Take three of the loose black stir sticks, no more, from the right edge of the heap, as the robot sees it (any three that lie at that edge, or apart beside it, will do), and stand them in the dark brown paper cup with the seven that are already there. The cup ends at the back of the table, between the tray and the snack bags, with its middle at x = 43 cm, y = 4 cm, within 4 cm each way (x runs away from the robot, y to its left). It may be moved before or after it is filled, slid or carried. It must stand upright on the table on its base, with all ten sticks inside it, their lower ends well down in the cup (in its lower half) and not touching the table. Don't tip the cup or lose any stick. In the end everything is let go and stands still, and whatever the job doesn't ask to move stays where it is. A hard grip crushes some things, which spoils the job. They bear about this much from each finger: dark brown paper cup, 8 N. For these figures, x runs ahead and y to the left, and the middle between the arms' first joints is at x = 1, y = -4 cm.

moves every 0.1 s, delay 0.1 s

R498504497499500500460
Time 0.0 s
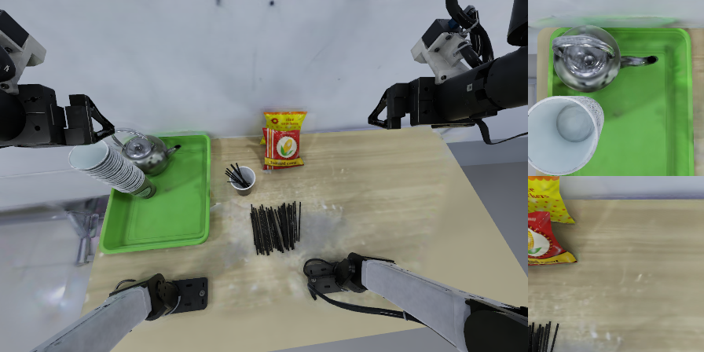C566 R567566315494589546599501512092 L428563301495588548599500510092

R496508495498501500460
R490519488495502500474
R484524482494503500492
R488516486497504499500
R489515486497506499500
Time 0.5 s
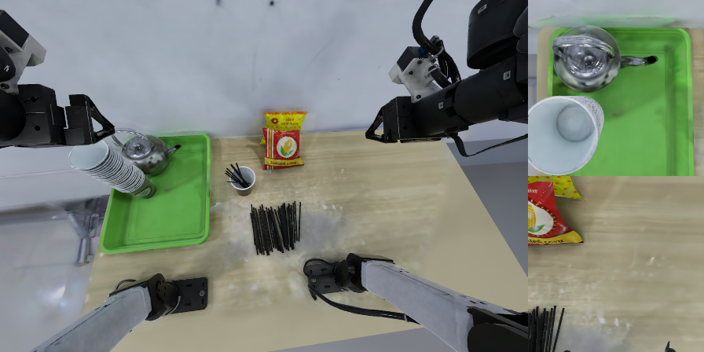C566 R563575310493593537599503514046 L428563301495588548599500510092

R488520485496507499500
R486526481494507499500
R486527480494508499500
R485527481495508499500
R485527481495508499500
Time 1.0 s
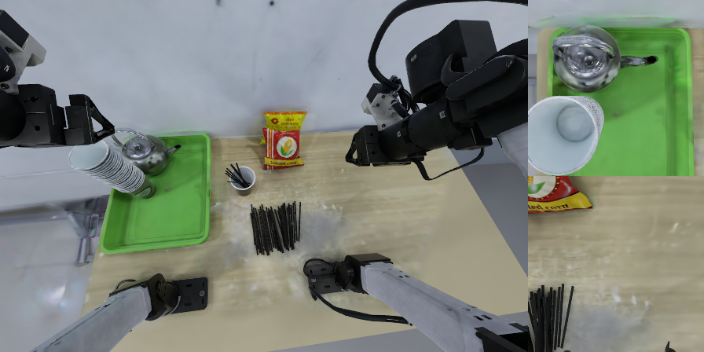C566 R557587302495596526599502510045 L428563301495588548599500510092

R485528481494509499500
R485528481494509499500
R485528482494509500500
R485528482494509500500
R484528482494509500500
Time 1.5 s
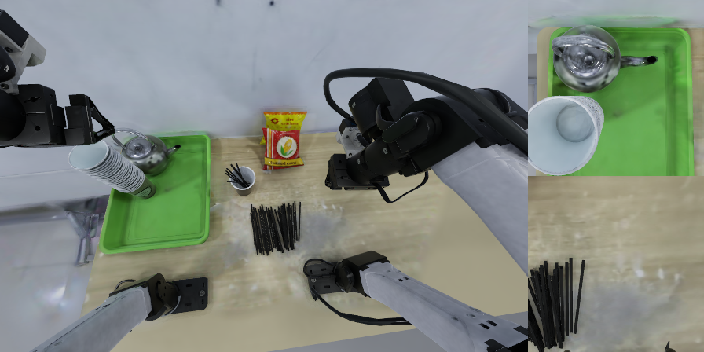C566 R549602292498599511600502505045 L428563301495588548599500510092

R485526484495509500500
R489518489497508500500
R491515491498507500500
R490514493498506500500
R491514492497505500500
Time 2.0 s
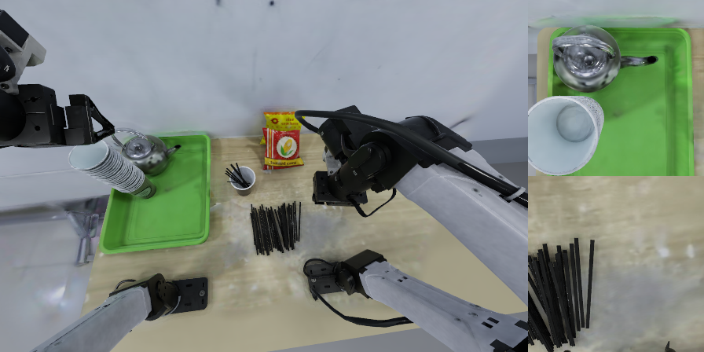C566 R544611285500600504600501499045 L428563301495588548599500510092

R492512494497505500500
R493511495498504501500
R493509496498503501500
R493508496498503501500
R492508496498503501500
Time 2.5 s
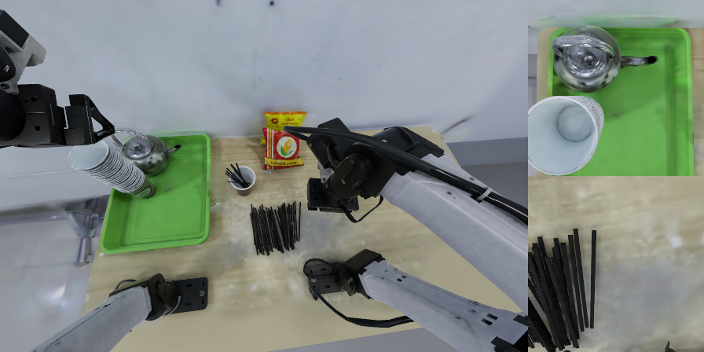C566 R543615283501600501600499496045 L428563301495588548599500510092

R493508496498503501500
R493507496498502501500
R494505498
R495503499
R496502500
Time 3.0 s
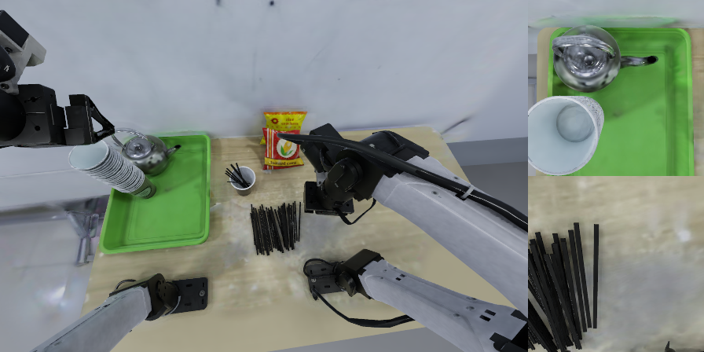C566 R542617282502600499600498495045 L428563301495588548599500510092

R496501500
R496501500
R496501500
R496501500
R496501500
R497501500
R498501500
hold
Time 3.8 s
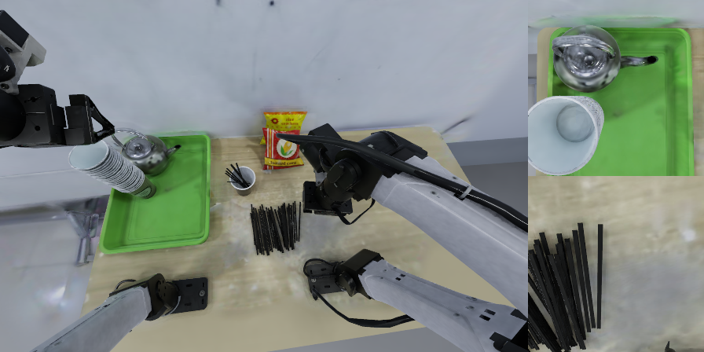C566 R541617282501600499600499494045 L428563301495588548599500510092

hold
hold
hold
R500504501
R500507502
R499516504
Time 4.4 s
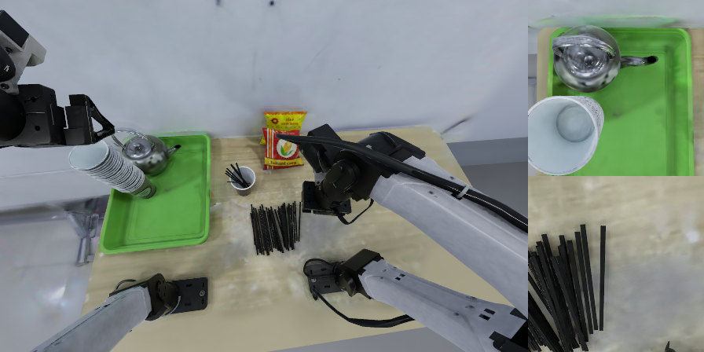C566 R540618282500600499600500494045 L428563301495588548599500510092

R499523505500499500500
R499528505499498500500
R500528504
R500524504499497499500
R501516502499497499500
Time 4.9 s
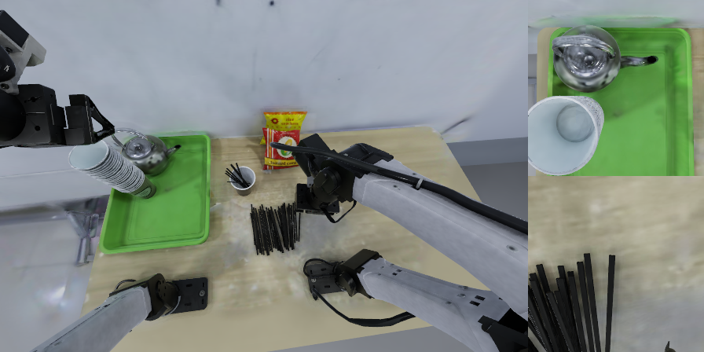C566 R539630285499600500600501495045 L428563301495588548599500510092

R501512502
R501511503
R501512503
R502510502
R502509502
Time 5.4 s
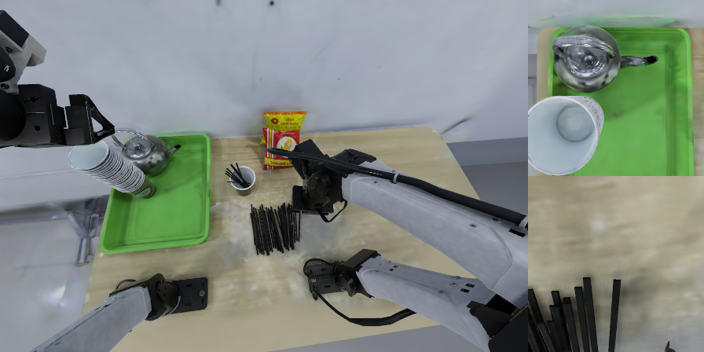C566 R538635286500600499600500496045 L428563301495588548599500510092

R501506501
R502506501500498500500
R502507502
R502506502
R502504501
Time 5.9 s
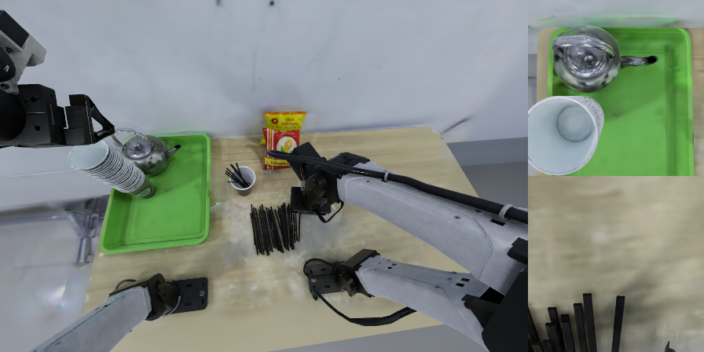C566 R538638286499600500600501497045 L428563301495588548599500510092

R502501501
R502500501
R502500501
R502500501
R502500501
R502500501
R502500501
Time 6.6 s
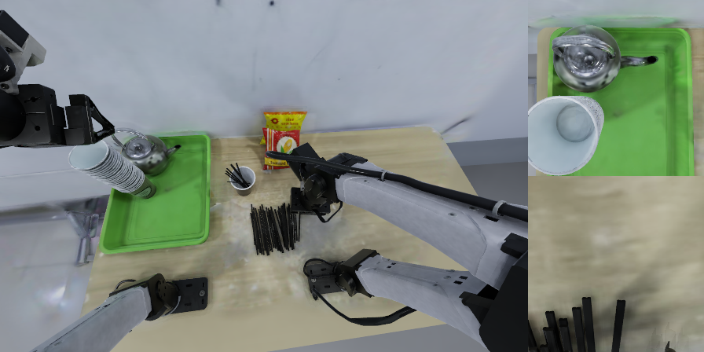C566 R538638286500600499600500498045 L428563301495588548599500510092

hold
hold
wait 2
R501502501
R502505500
R502506500
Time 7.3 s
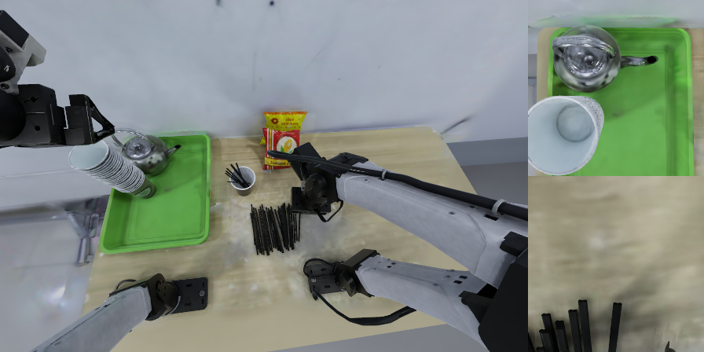C566 R538639287499600500600501498045 L428563301495588548599500510092

R501506499
R500505500
R500505500
R500503499
R500502499
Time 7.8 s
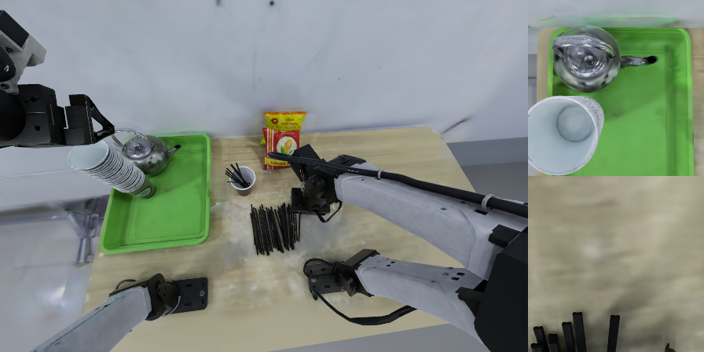C566 R539640287499600500600501498045 L428563301495588548599500510092

R500502499
R500502499
R500502499
R500502499
R500502499
R500502499
R501502499
R503502498499500499472
R505501498499500499472
R511501497499500498486
R516501497499500497500
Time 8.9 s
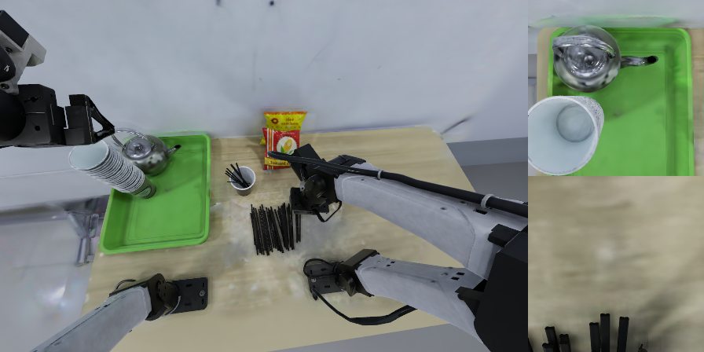C566 R538641287496600499600504498018 L428563301495588548599500510092

R516497497500499497500
R516494496500499496500
R512486498501499496500
R508478500501499496500
R503479505504499498534
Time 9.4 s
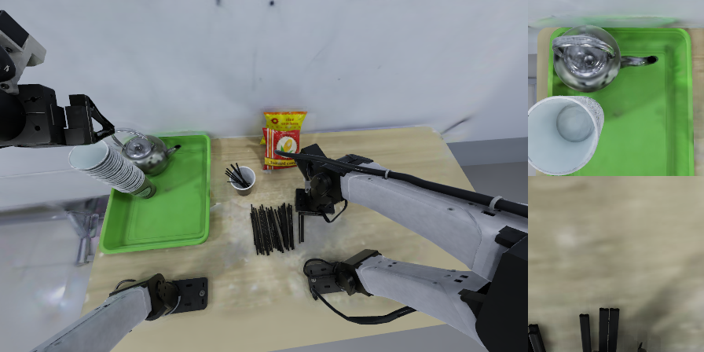C566 R541640284498600495600502498017 L428563301495588548599500510092

R498481513507500500534
R497490515507500500516
R497495514507500500500
R498498512506499500500
R499500509504499499500
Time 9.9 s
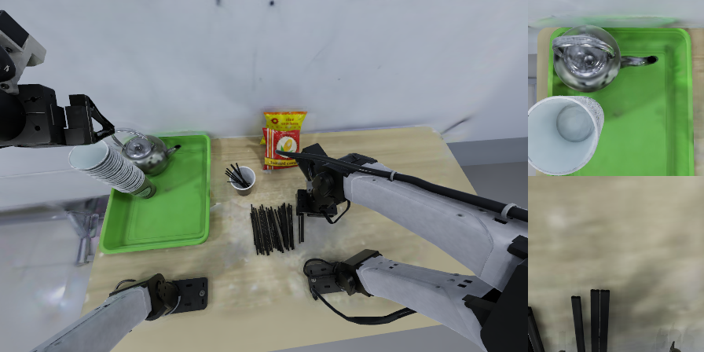C566 R542639285499600496600501498051 L428563301495588548599500510092

R501502505
R501505503
R501504502
R502504501
R502504501
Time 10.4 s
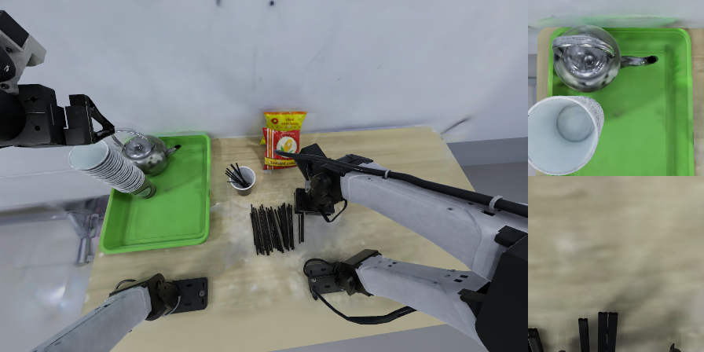C566 R541641286498600497600502498051 L428563301495588548599500510092

R502502501
R502502501
R503502501
R503502501
R502502501
R502502501
R502502501
R502502501
R502502501502500498460
R503502501502500498460
R500501499500500500479
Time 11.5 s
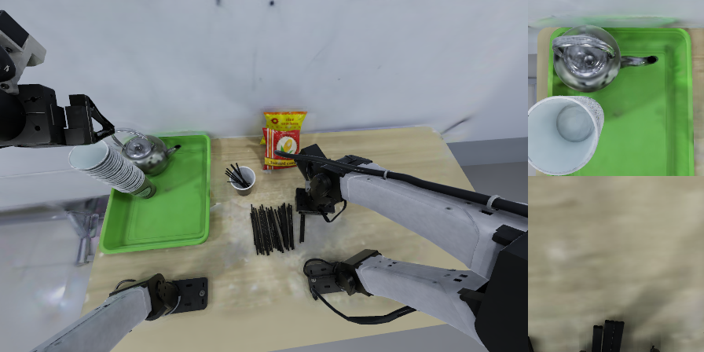C566 R542641287500600500600500498012 L428563301495588548599500510092

R499500496
R499500496
R500500496
R500500497
R499500497
R500500496
R500500497
R499500497
R499500496
R500500497
R500500497
R499496497
R499493497
R498481498502499500500
R495469500505497500500
R489452510514495502500
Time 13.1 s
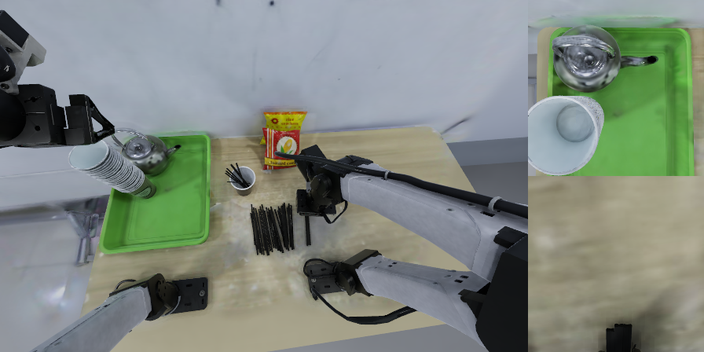C566 R543640284501600496600499498011 L428563301495588548599500510092

R482440518521493503500
R480437522525492504500
R480440521526491503500
R479448519526489504500
R478453518525487505500
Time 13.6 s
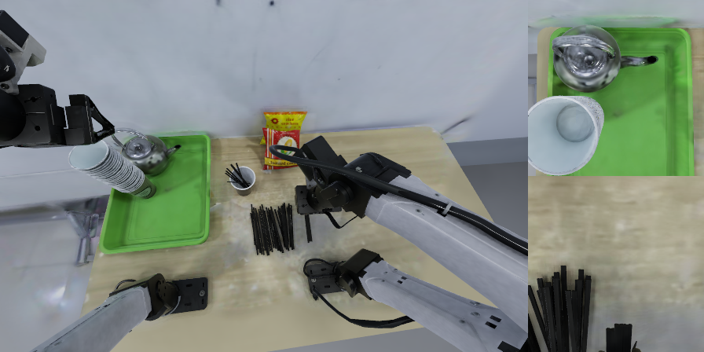C566 R535621288495598519599502513012 L428563301495588548599500510092

R477458518524486506500
R475458519524484507500
R474458518523482507500
R474458516523482507500
R474459515523481507500
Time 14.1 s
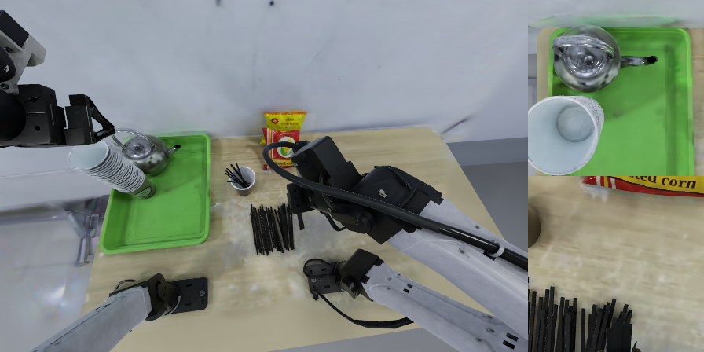C566 R525610294479589541594506534012 L428563301495588548599500510092

R475459513523481507500
R476462511522481506500
R476465508520480506500
R477471504518481505500
R479476501516481504500
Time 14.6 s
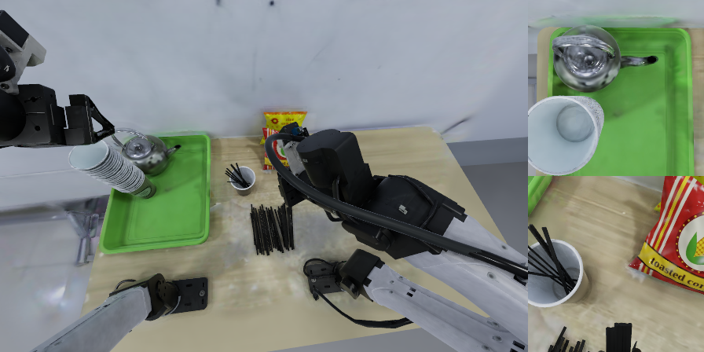C566 R515598301462573557585503553012 L428563301495588548599500510092

R484481498512485503500
R488485496509488502500
R492488495506492502500
R495490495504495502500
R497491495502497502500
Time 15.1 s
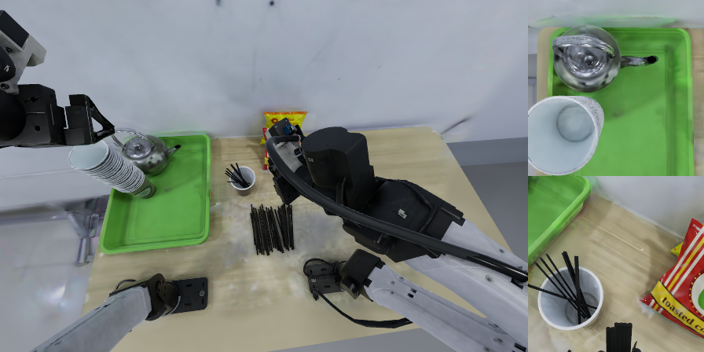C566 R510593303452565559576498564012 L428563301495588548599500510092

R497491495502497502500
R497490495502497502500
R498490495502498502500
R498490496502498502500
R498490496502498502500
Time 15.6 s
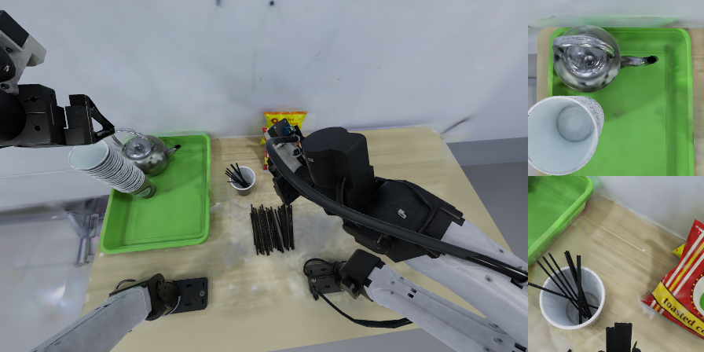C566 R509593303451565558576498566012 L428563301495588548599500510092

R498490496502498502500
R498490496502498502500
R498490496502498502500
R498491496502498502500
R498493497
R498495499
R499497499
R499497499
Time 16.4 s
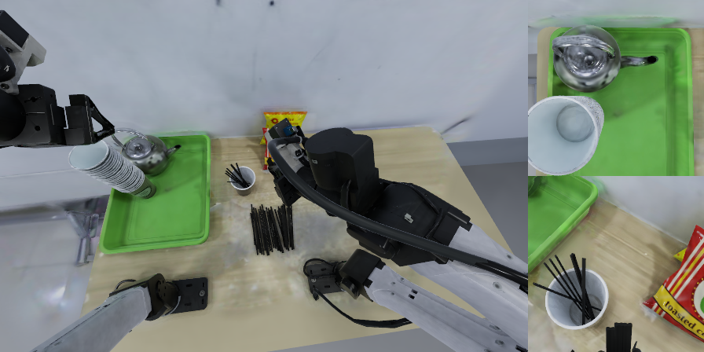C566 R509592302449563559574498567012 L428563301495588548599500510092

R499497499
R499497500
R499497499
R499497499
R499497500
R499497500
R499497500
R499497500
R499497500
R496496501502500502500
R492495502503500503500
R482492507507500506500
R475494510509501508500
R470499513509502508500
R470505514509503508500
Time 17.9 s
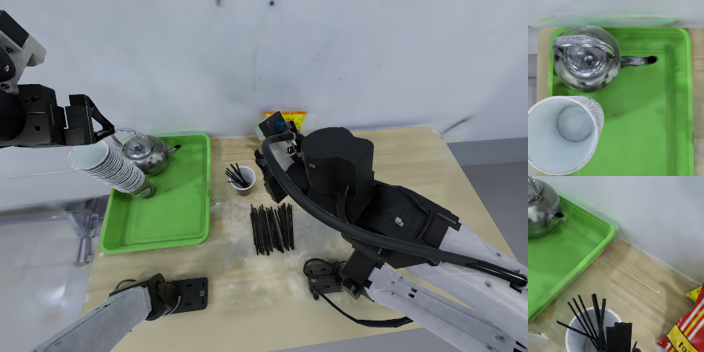C566 R498584304439548563571498571012 L428563301495588548599500510092

R480508512506505505500
R485511511504505504500
R484510513505505505500
R487518511504505503500
R494529507501504500500
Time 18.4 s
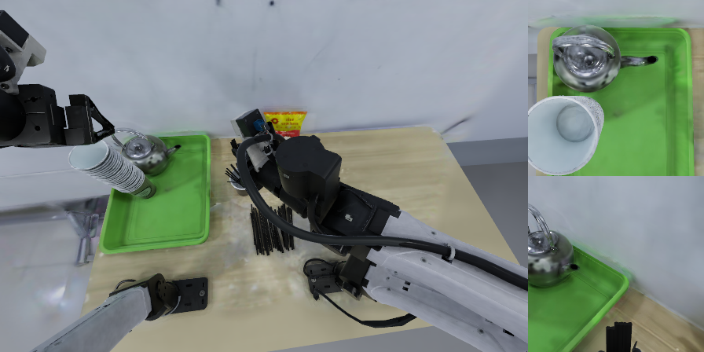C566 R488582308434532568571498570012 L428563301495588548599500510092

R502540505499504498500
R504543503499504498500
R505535502498504497500
R506534502497504497500
R505528503499504498500
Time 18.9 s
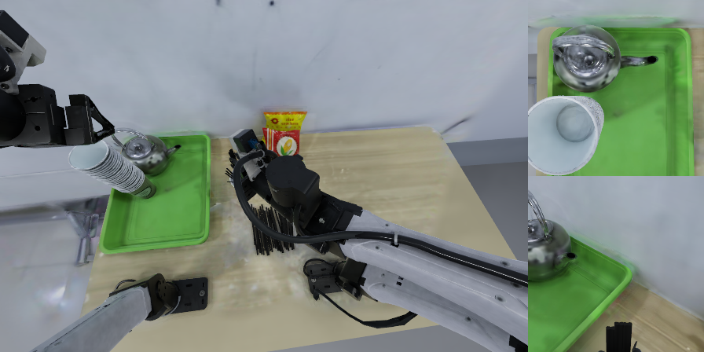C566 R486593309434530569572497570012 L428563301495588548599500510092

R505532502498503498500
R506528501497503497500
R506523501498503498500
R505519502499503499500
R505521502498503498500
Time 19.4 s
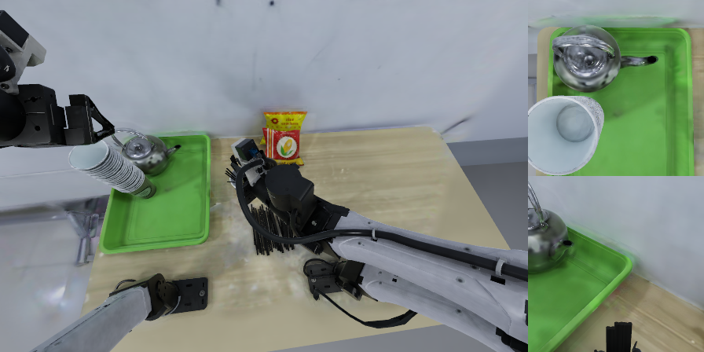C566 R486600309434530569572498570012 L428563301495588548599500510092

R505522502497503497500
R505519502498503498500
R505518502499503499500
R506519501498503498500
R506517501498503498500
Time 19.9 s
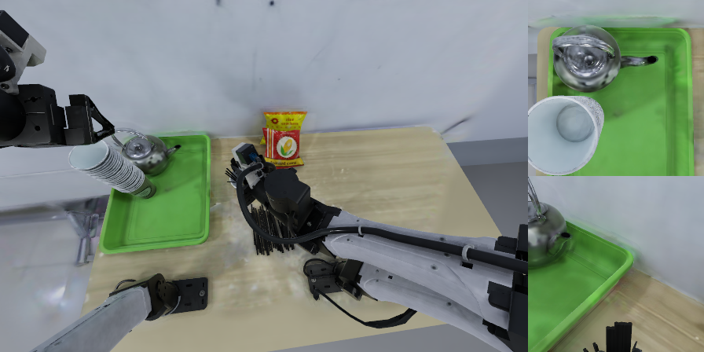C566 R486604309434530569572497570012 L428563301495588548599500510092

R506512501498503498500
R505510502498503498500
R505509502498503498500
R505509502498503498500
R505509502499503499500
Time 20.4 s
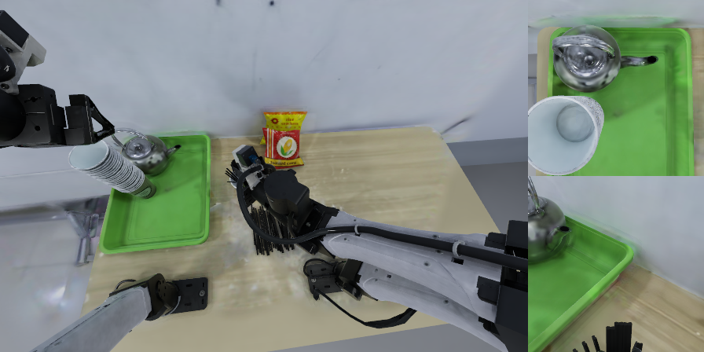C566 R486605309434531569572497570012 L428563301495588548599500510092

R505509502499503499500
R505509502498503498500
R506510501498503498500
R505509501498503498500
R505508502499503499500
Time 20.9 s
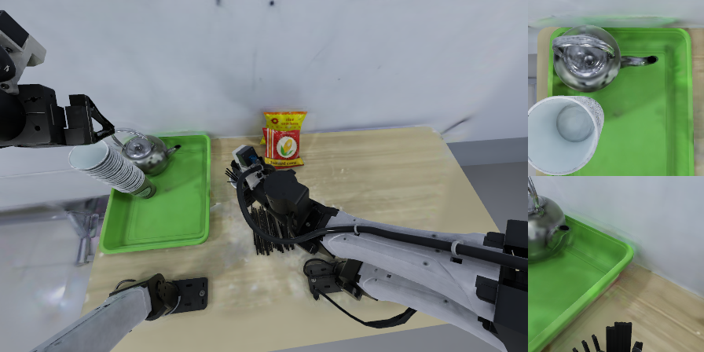C566 R486605309434531569572497570012 L428563301495588548599500510092

R505508502499503499500
R505508502499503499500
R505509502498503498500
R505509501498503498500
R505509502498503498500
R505509502498503499500
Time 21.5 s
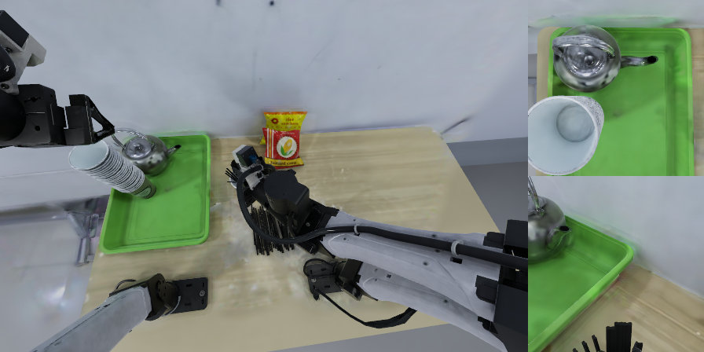C566 R486605309434531569572497570012 L428563301495588548599500510092

R505508502499503499500
R505508502499503499500
R505509502498503498500
R506510501498503498500
R505509501498503498500
R505509502498503498500
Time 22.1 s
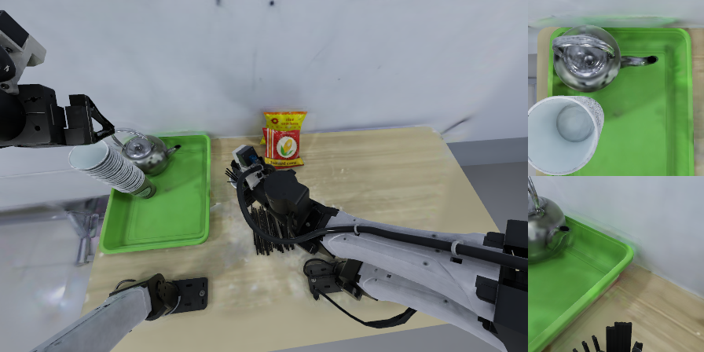C566 R486605309434531569572497570012 L428563301495588548599500510092

R505509502499503499500
R505508502499503499500
R505509502498503498500
R506509501498503498500
R505509501498503498500
R505508502499503499500
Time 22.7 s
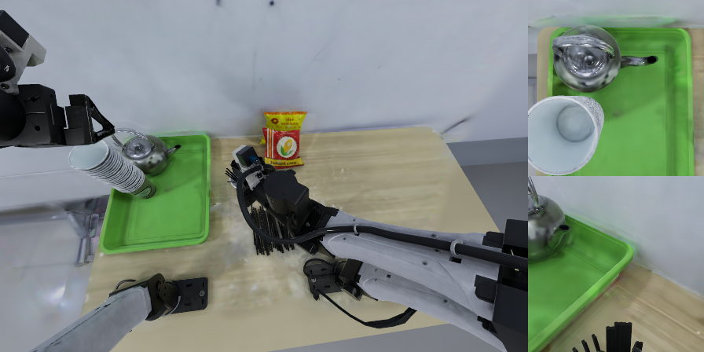C566 R486605309434531569572497570012 L428563301495588548599500510092

R505508502499503499500
R506509502499503499500
R507511502498503498500
R508514502498503498540
R509515503498503498540
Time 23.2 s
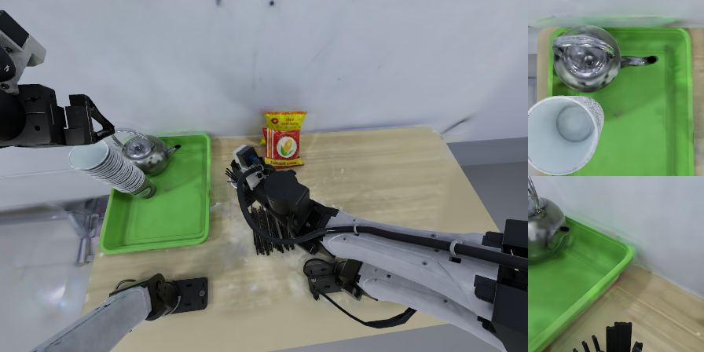C566 R486605309434530569572497570021 L428563301495588548599500510092

R508516502498503498540
R508515502498502498537
R508512501498502498527
R509510499498503498509
R513508493499503499500
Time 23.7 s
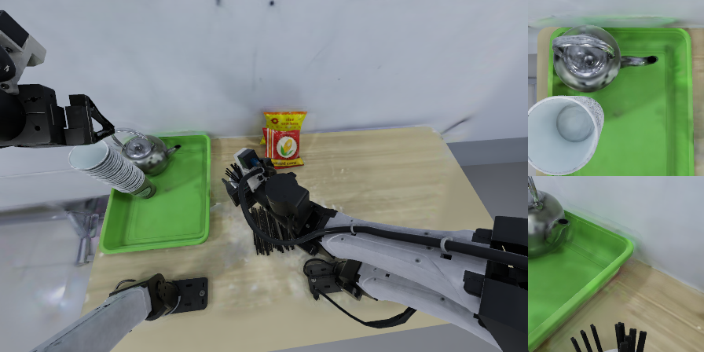C566 R487607308434531569572497570087 L428563301495588548599500510092

R517506486499503499500
R521503481498503498500
R520501480497503498500
R516500487498504500500
R514505491496505498500
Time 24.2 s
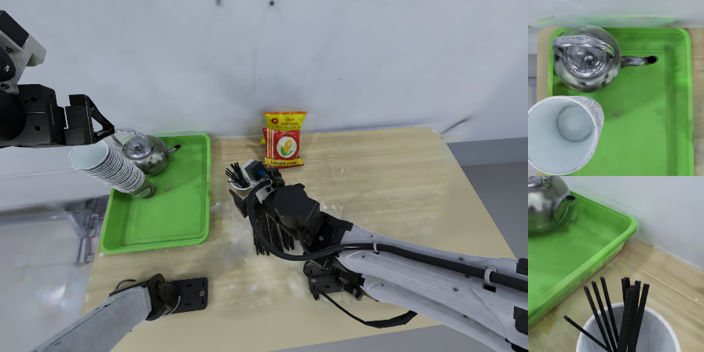C566 R493608300434535567571497571087 L428563301495588548599500510092

R514512492493505495500
R513511493493505495500
R508503497496504498500
R506502500497504499500
R504502502496504498500
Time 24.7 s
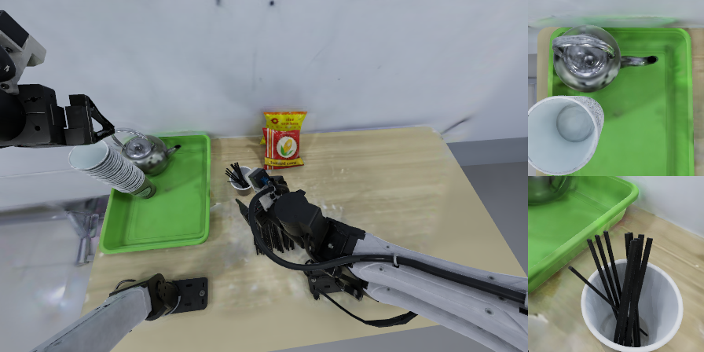C566 R496614296439546564571496570087 L428563301495588548599500510092

R503503502495504497500
R501498503496504499500
R498494504497503501500
R498494504497503500500
R498493504499503501500
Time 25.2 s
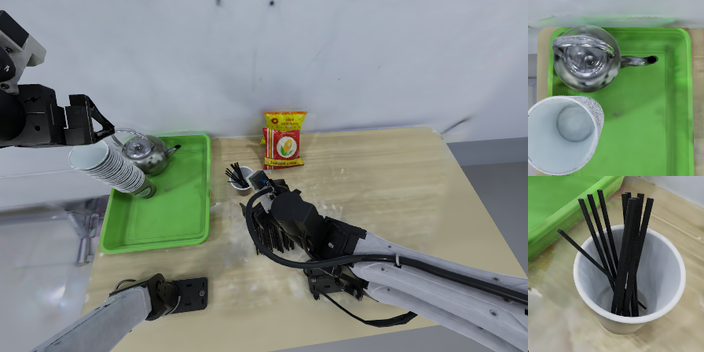C566 R499619295443555561571496570087 L428563301495588548599500510092

R496490505500503503500
R496491505500502503500
R496491505501502503500
R496491505501502503500
R496491505501502503500
R496491505501502503500
R497491505501502503500
R496491505501502503500
R496491505501502503500
R496491505501502503500
R496491505501502503500
R496491505501502503500
R497492505501502502500
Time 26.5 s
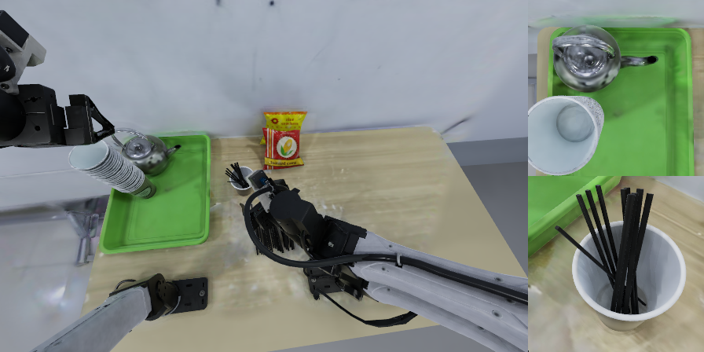C566 R498618295444556561572497569087 L428563301495588548599500510092

R498495504
R500498503
R501500502
R501500502
R501500502
R501500502
R501500502
R501500502
R501501502
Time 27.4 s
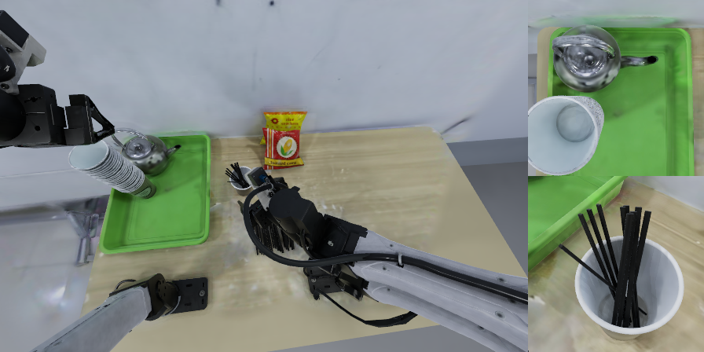C566 R498616296443554562572498569087 L428563301495588548599500510092

R501501501
hold
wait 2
R499502502
R498503505
R494507510
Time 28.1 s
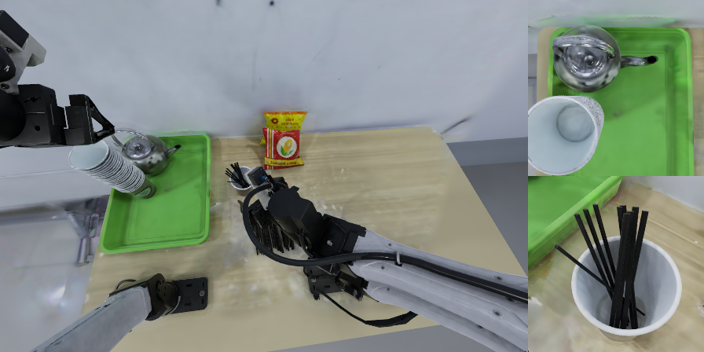C566 R497617296444554562573497568087 L428563301495588548599500510092

R491510514
R490514516
R490514514
R491513511
R493508507
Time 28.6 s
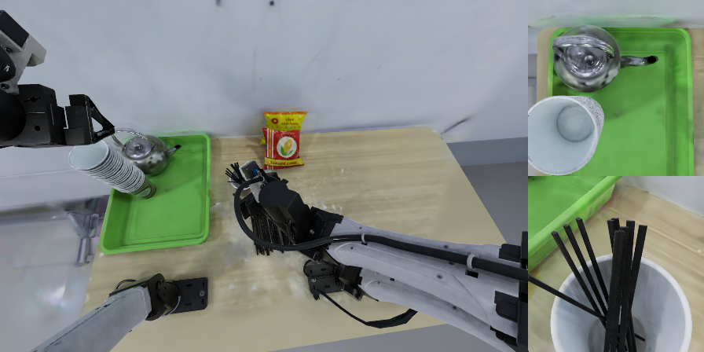C566 R493621303445554564575497566087 L428563301495588548599500510092

R494507506
R494506506
R495507506
R496507505
R496506504
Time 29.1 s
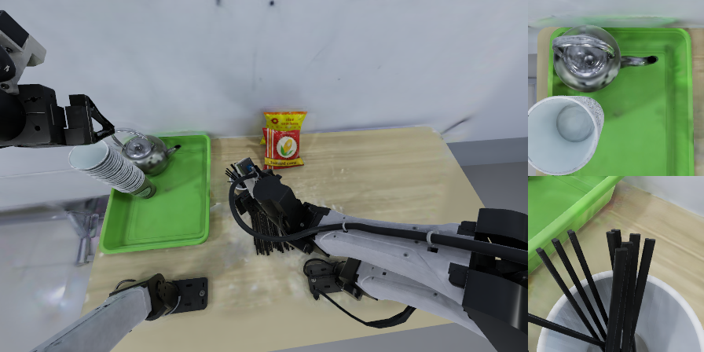C566 R491623305445554564575497567087 L428563301495588548599500510092

R496506504
R496506504
R498505503
R499504501
R500502500
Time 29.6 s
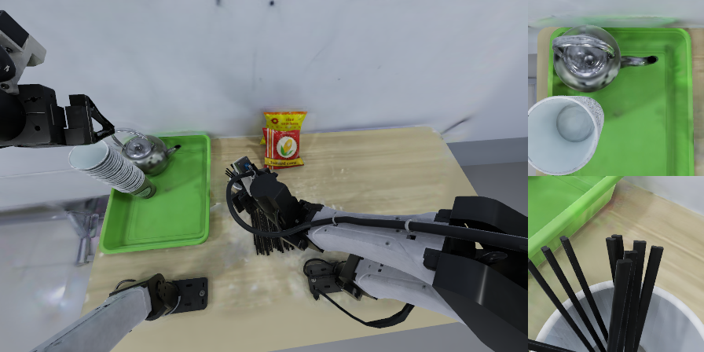C566 R490625307445554564575497567087 L428563301495588548599500510092

R500502500
R500502500
hold
R500502500
R500502500
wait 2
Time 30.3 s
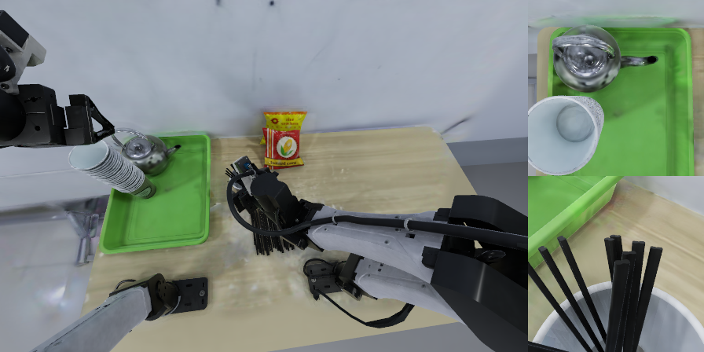C566 R490625307445554563574497567087 L428563301495588548599500510092

hold
hold
hold
hold
R501501500500500500481
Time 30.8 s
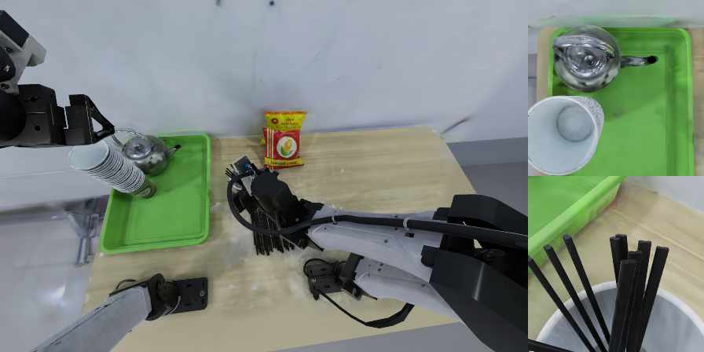C566 R489625307444555562573497568087 L428563301495588548599500510092

R501501500500501500481
R501501500499500500491
hold
hold
hold
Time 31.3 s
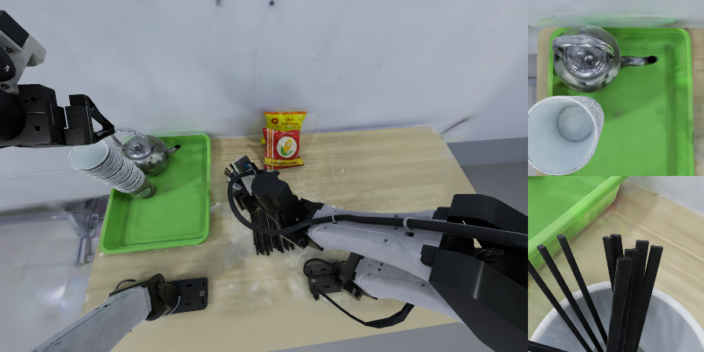C566 R489625307443554562573498568069 L428563301495588548599500510092

R500493499
R500485500
R498478504
R495471510502501502500
R494474510503500504500
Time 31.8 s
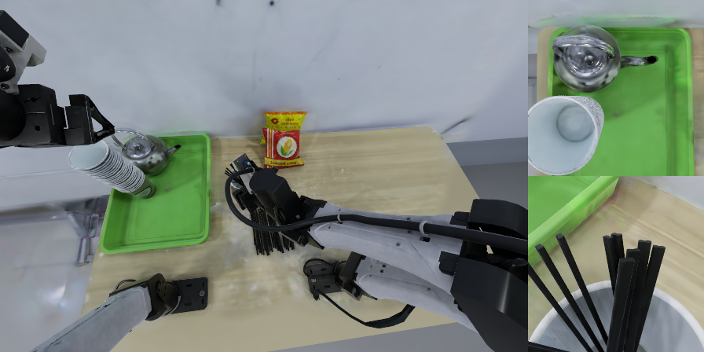C566 R489623308446558561573497568069 L428563301495588548599500510092

R496481505503500504500
R499489501502500502500
R499490500
R499490500
R499489500
R499489500502500502500
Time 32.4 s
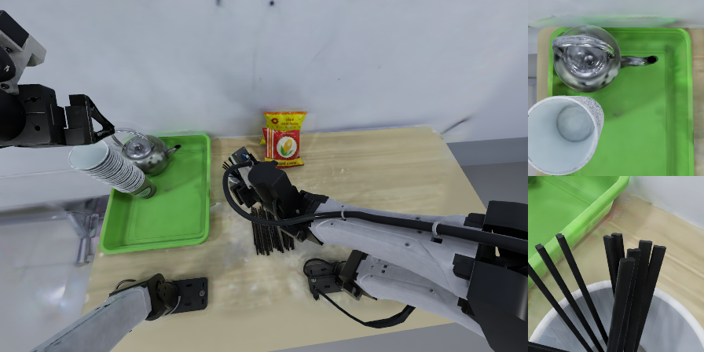C566 R489620309445557561573498568069 L428563301495588548599500510092

R498491500
R498493500
R498493500
R498493500
R498494500
R498493500
R499494500
R498494500
R499495500
R499496500
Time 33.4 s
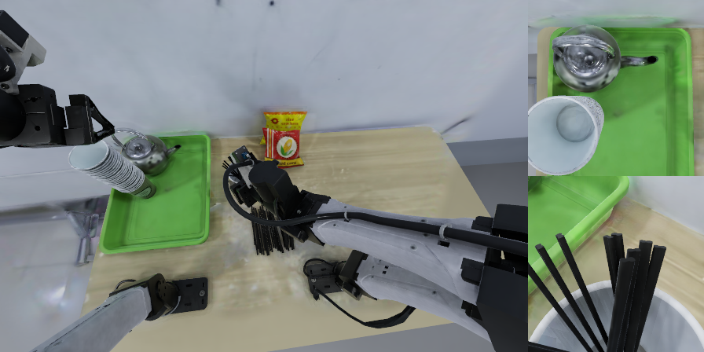C566 R489619309444555562573498568069 L428563301495588548599500510092

R499496499
R499496499
R499496500
R499496499
R499496499
R499496499
R499496500
R499496499
R499497499
R499497499
R499497499
R499497499
R497498503
R495498507501502501500
R491498517501505500500
R489502526500508499500
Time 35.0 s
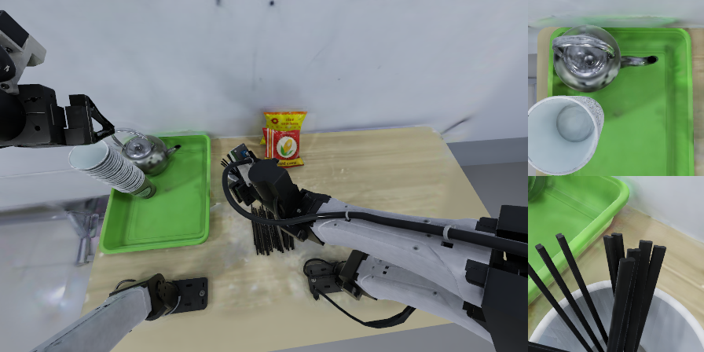C566 R487616311443554563574498568069 L428563301495588548599500510092

R487505535499512499500
R488506540499516499500
R494507533499514499500
R496508534499515499500
R496509537499515498500
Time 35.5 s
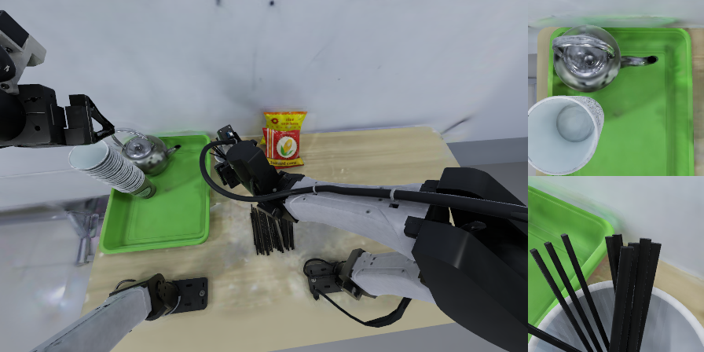C566 R479615324451553569581498559069 L428563301495588548599500510092

R497510531499513498500
R500512528499511499500
R501514527499510499500
R501516527498509498500
R503519521498507498500
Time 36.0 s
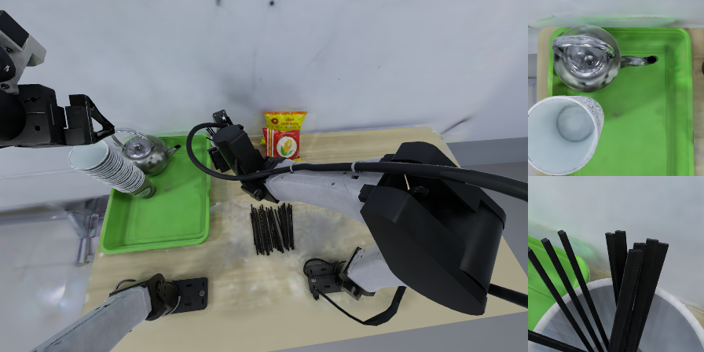C566 R476616335458553574586498550069 L428563301495588548599500510092

R504519516499506498500
R505519513499505499500
R504517511499504499500
R504516509499504499500
R503516507500503499500
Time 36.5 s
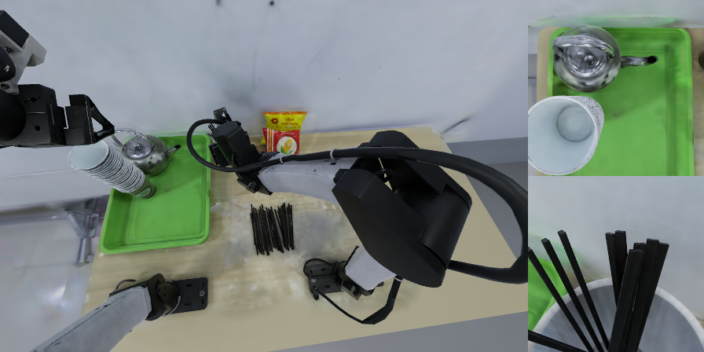C566 R476620339461554574588498548069 L428563301495588548599500510092

R503517506500503499500
R504517505499503499500
R506517504499503498500
R506516503499503498500
R506515503499503498500
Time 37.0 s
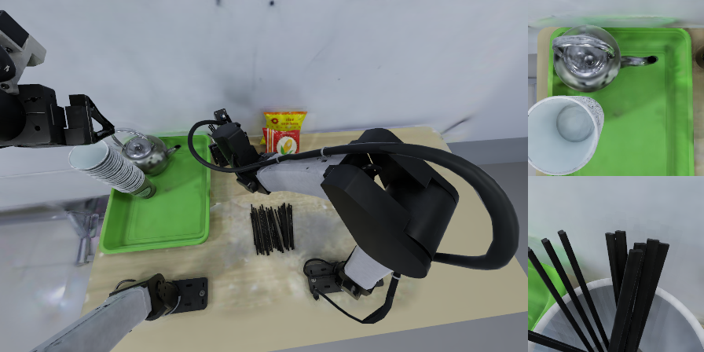C566 R475622340460553575588498548069 L428563301495588548599500510092

R506515502498503498500
R506514502498503498500
R506513502499503498500
R506513502499503498500
R506514502498503498500
R506513502498503498500
R506513502499503498500
R506513502499503498500
R506513502498503498500
R506513502498503498500
R506513502499503498500
R506513502499503498500
R506513502499503498500
R506513502498503498500
R506513502498503498500
R506513502499503498500
R506513502499503498500
R506513502499503498500
R506513502498503498500
R506513502498503498500
R506513502499503498500
R506513502499503498500
R506513502499503498500
R506513502498503498500
R506513502498503498500
R506513502499503498500
R506513502499503498500
R506513502498503498500
R506513502498503498500
R506513502499503498500
R506513502499503498500
R506513502499503498500
R506513502499503498500
R506513502498503498500
R506513502498503498500
R506513502499503498500
R506513502499503498500
R506513502498503498500
R506513502498503498500
R506513502499503498500
R506513502499503498500
R506514502498503498500
R506514502498503498500
R506513502499503498500
R506513502499503498500
R506514502498503498500
R506513502498503498500
R506513502499503498500
R506513502499503498500
R506513502498503498500
R506514502498503498500
R506513502499503498500
R506513502499503498500
R506513502499503498500
R506513502498503498500
R506513502498503498500
R506511502499502498500
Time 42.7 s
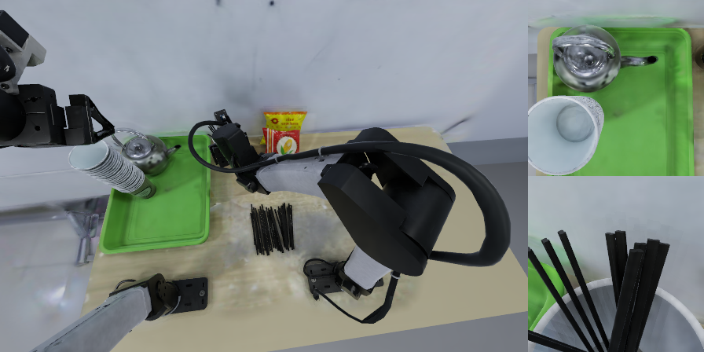C566 R475623340461553575588498548069 L428563301495588548599500510092

R505509502
R505510502
R505509501
R505509501
R505509501
R505509501
R505509501
R505509501
R505509501
R505508501
R504506500
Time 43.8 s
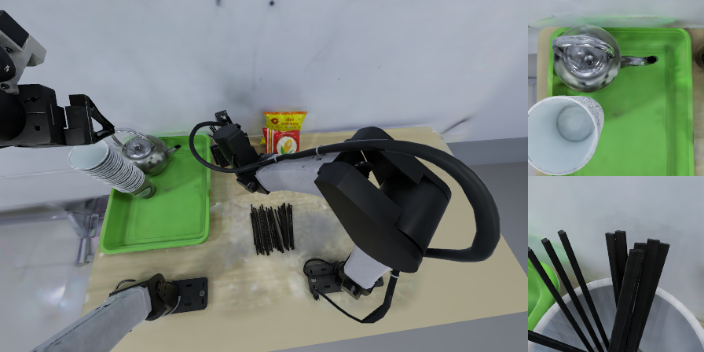C566 R476624341462554575588497547069 L428563301495588548599500510092

R503504499
R502503499
R502503499
R502503499
R502504499
R502504499
R502504499
R502503499
R502503499
R501503499
R501503499
R501503499
R501502499
R501502499
R501502499
R501502499
R501502499499501500515
R501502498499501500515
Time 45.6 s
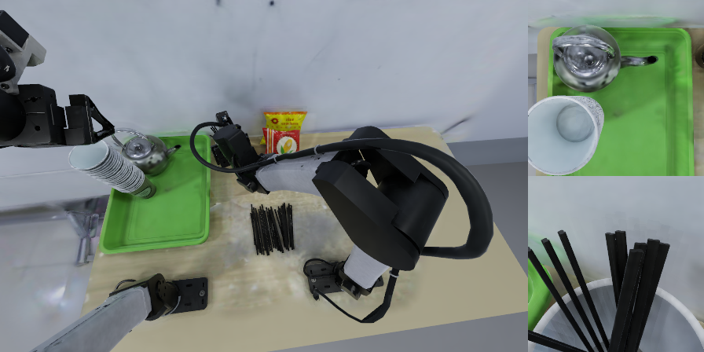C566 R477625341462554575589497546073 L428563301495588548599500510092

R501502499499500500508
R501502498
R501502498
R501503498
R501502498
R501502498
R502500494
R504498491
R507491484
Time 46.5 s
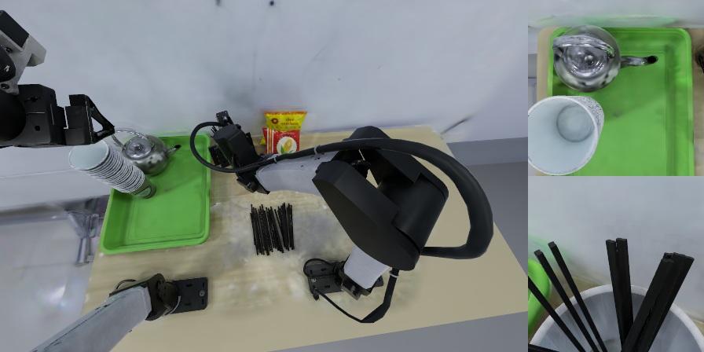C566 R477625341463554575589497546084 L428563301495588548599500510092

R510483477
R511465472
R510452469502500503500
R508450469503500504500
R508454472502500504500
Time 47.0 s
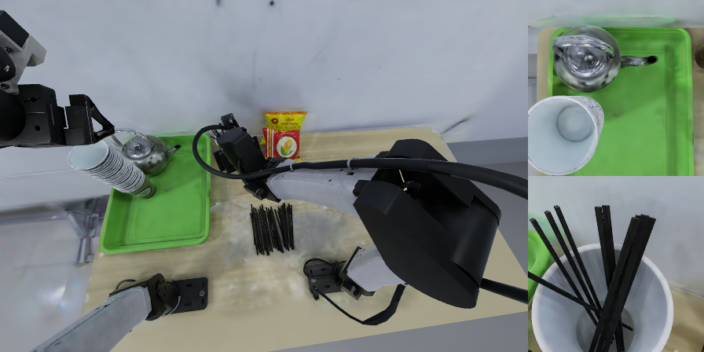C566 R483619333465557574589496545084 L428563301495588548599500510092

R507467478
R505476482
R502486487
R501491489
R500494491
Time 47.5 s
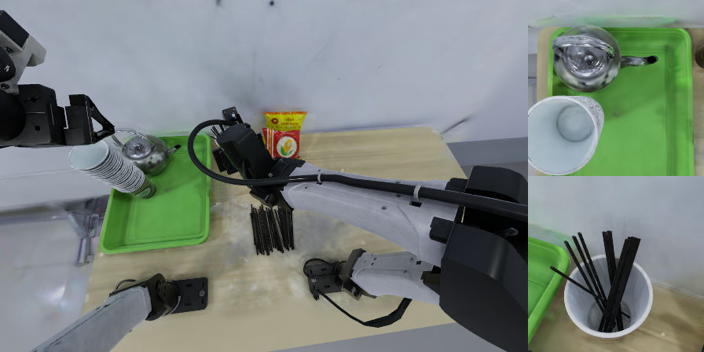C566 R485609328464555575589497545084 L428563301495588548599500510092

R500494491
R500494491
R500494491
R500493491
R500494491
R499494493
R500496494
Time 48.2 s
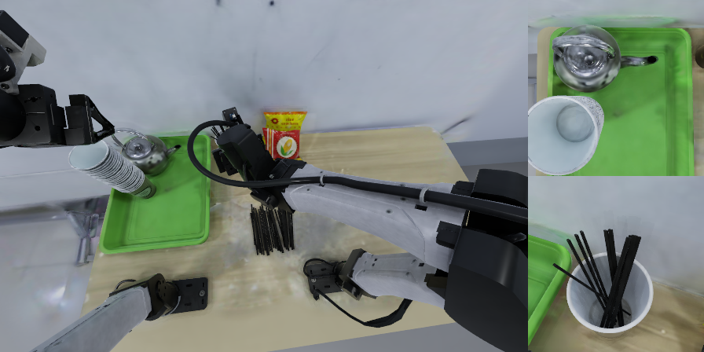C566 R485608327464555575589497545084 L428563301495588548599500510092

R500496494
R500496495
R500496495
R500496495
R500496495
R500496495
R500497496
R500498497
hold
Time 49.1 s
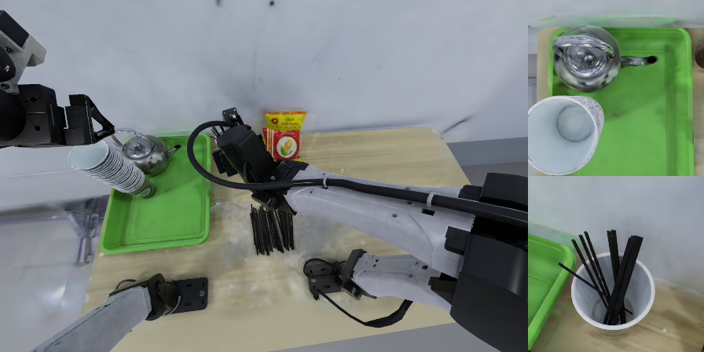C566 R485607326463555575589498545084 L428563301495588548599500510092

hold
hold
hold
hold
hold
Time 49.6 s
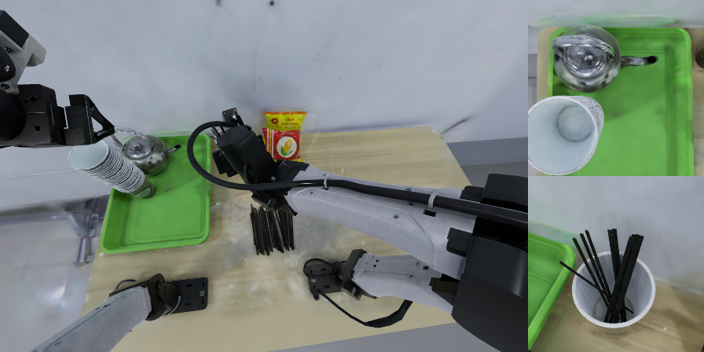C566 R485607326463555575589498545084 L428563301495588548599500510092

hold
hold
hold
hold
hold
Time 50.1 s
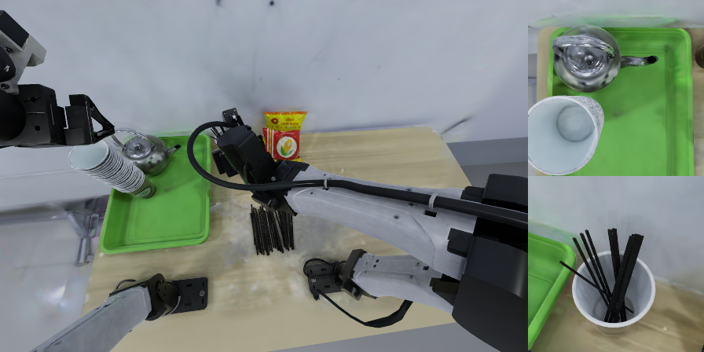C566 R485607326463555575589498545084 L428563301495588548599500510092

hold
hold
hold
hold
hold
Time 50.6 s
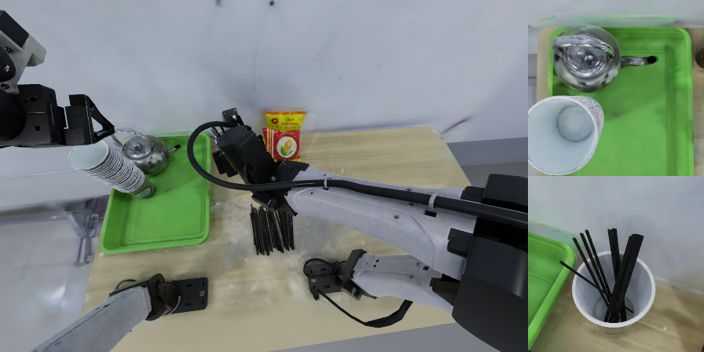C566 R485607326463555575589498545084 L428563301495588548599500510092

done
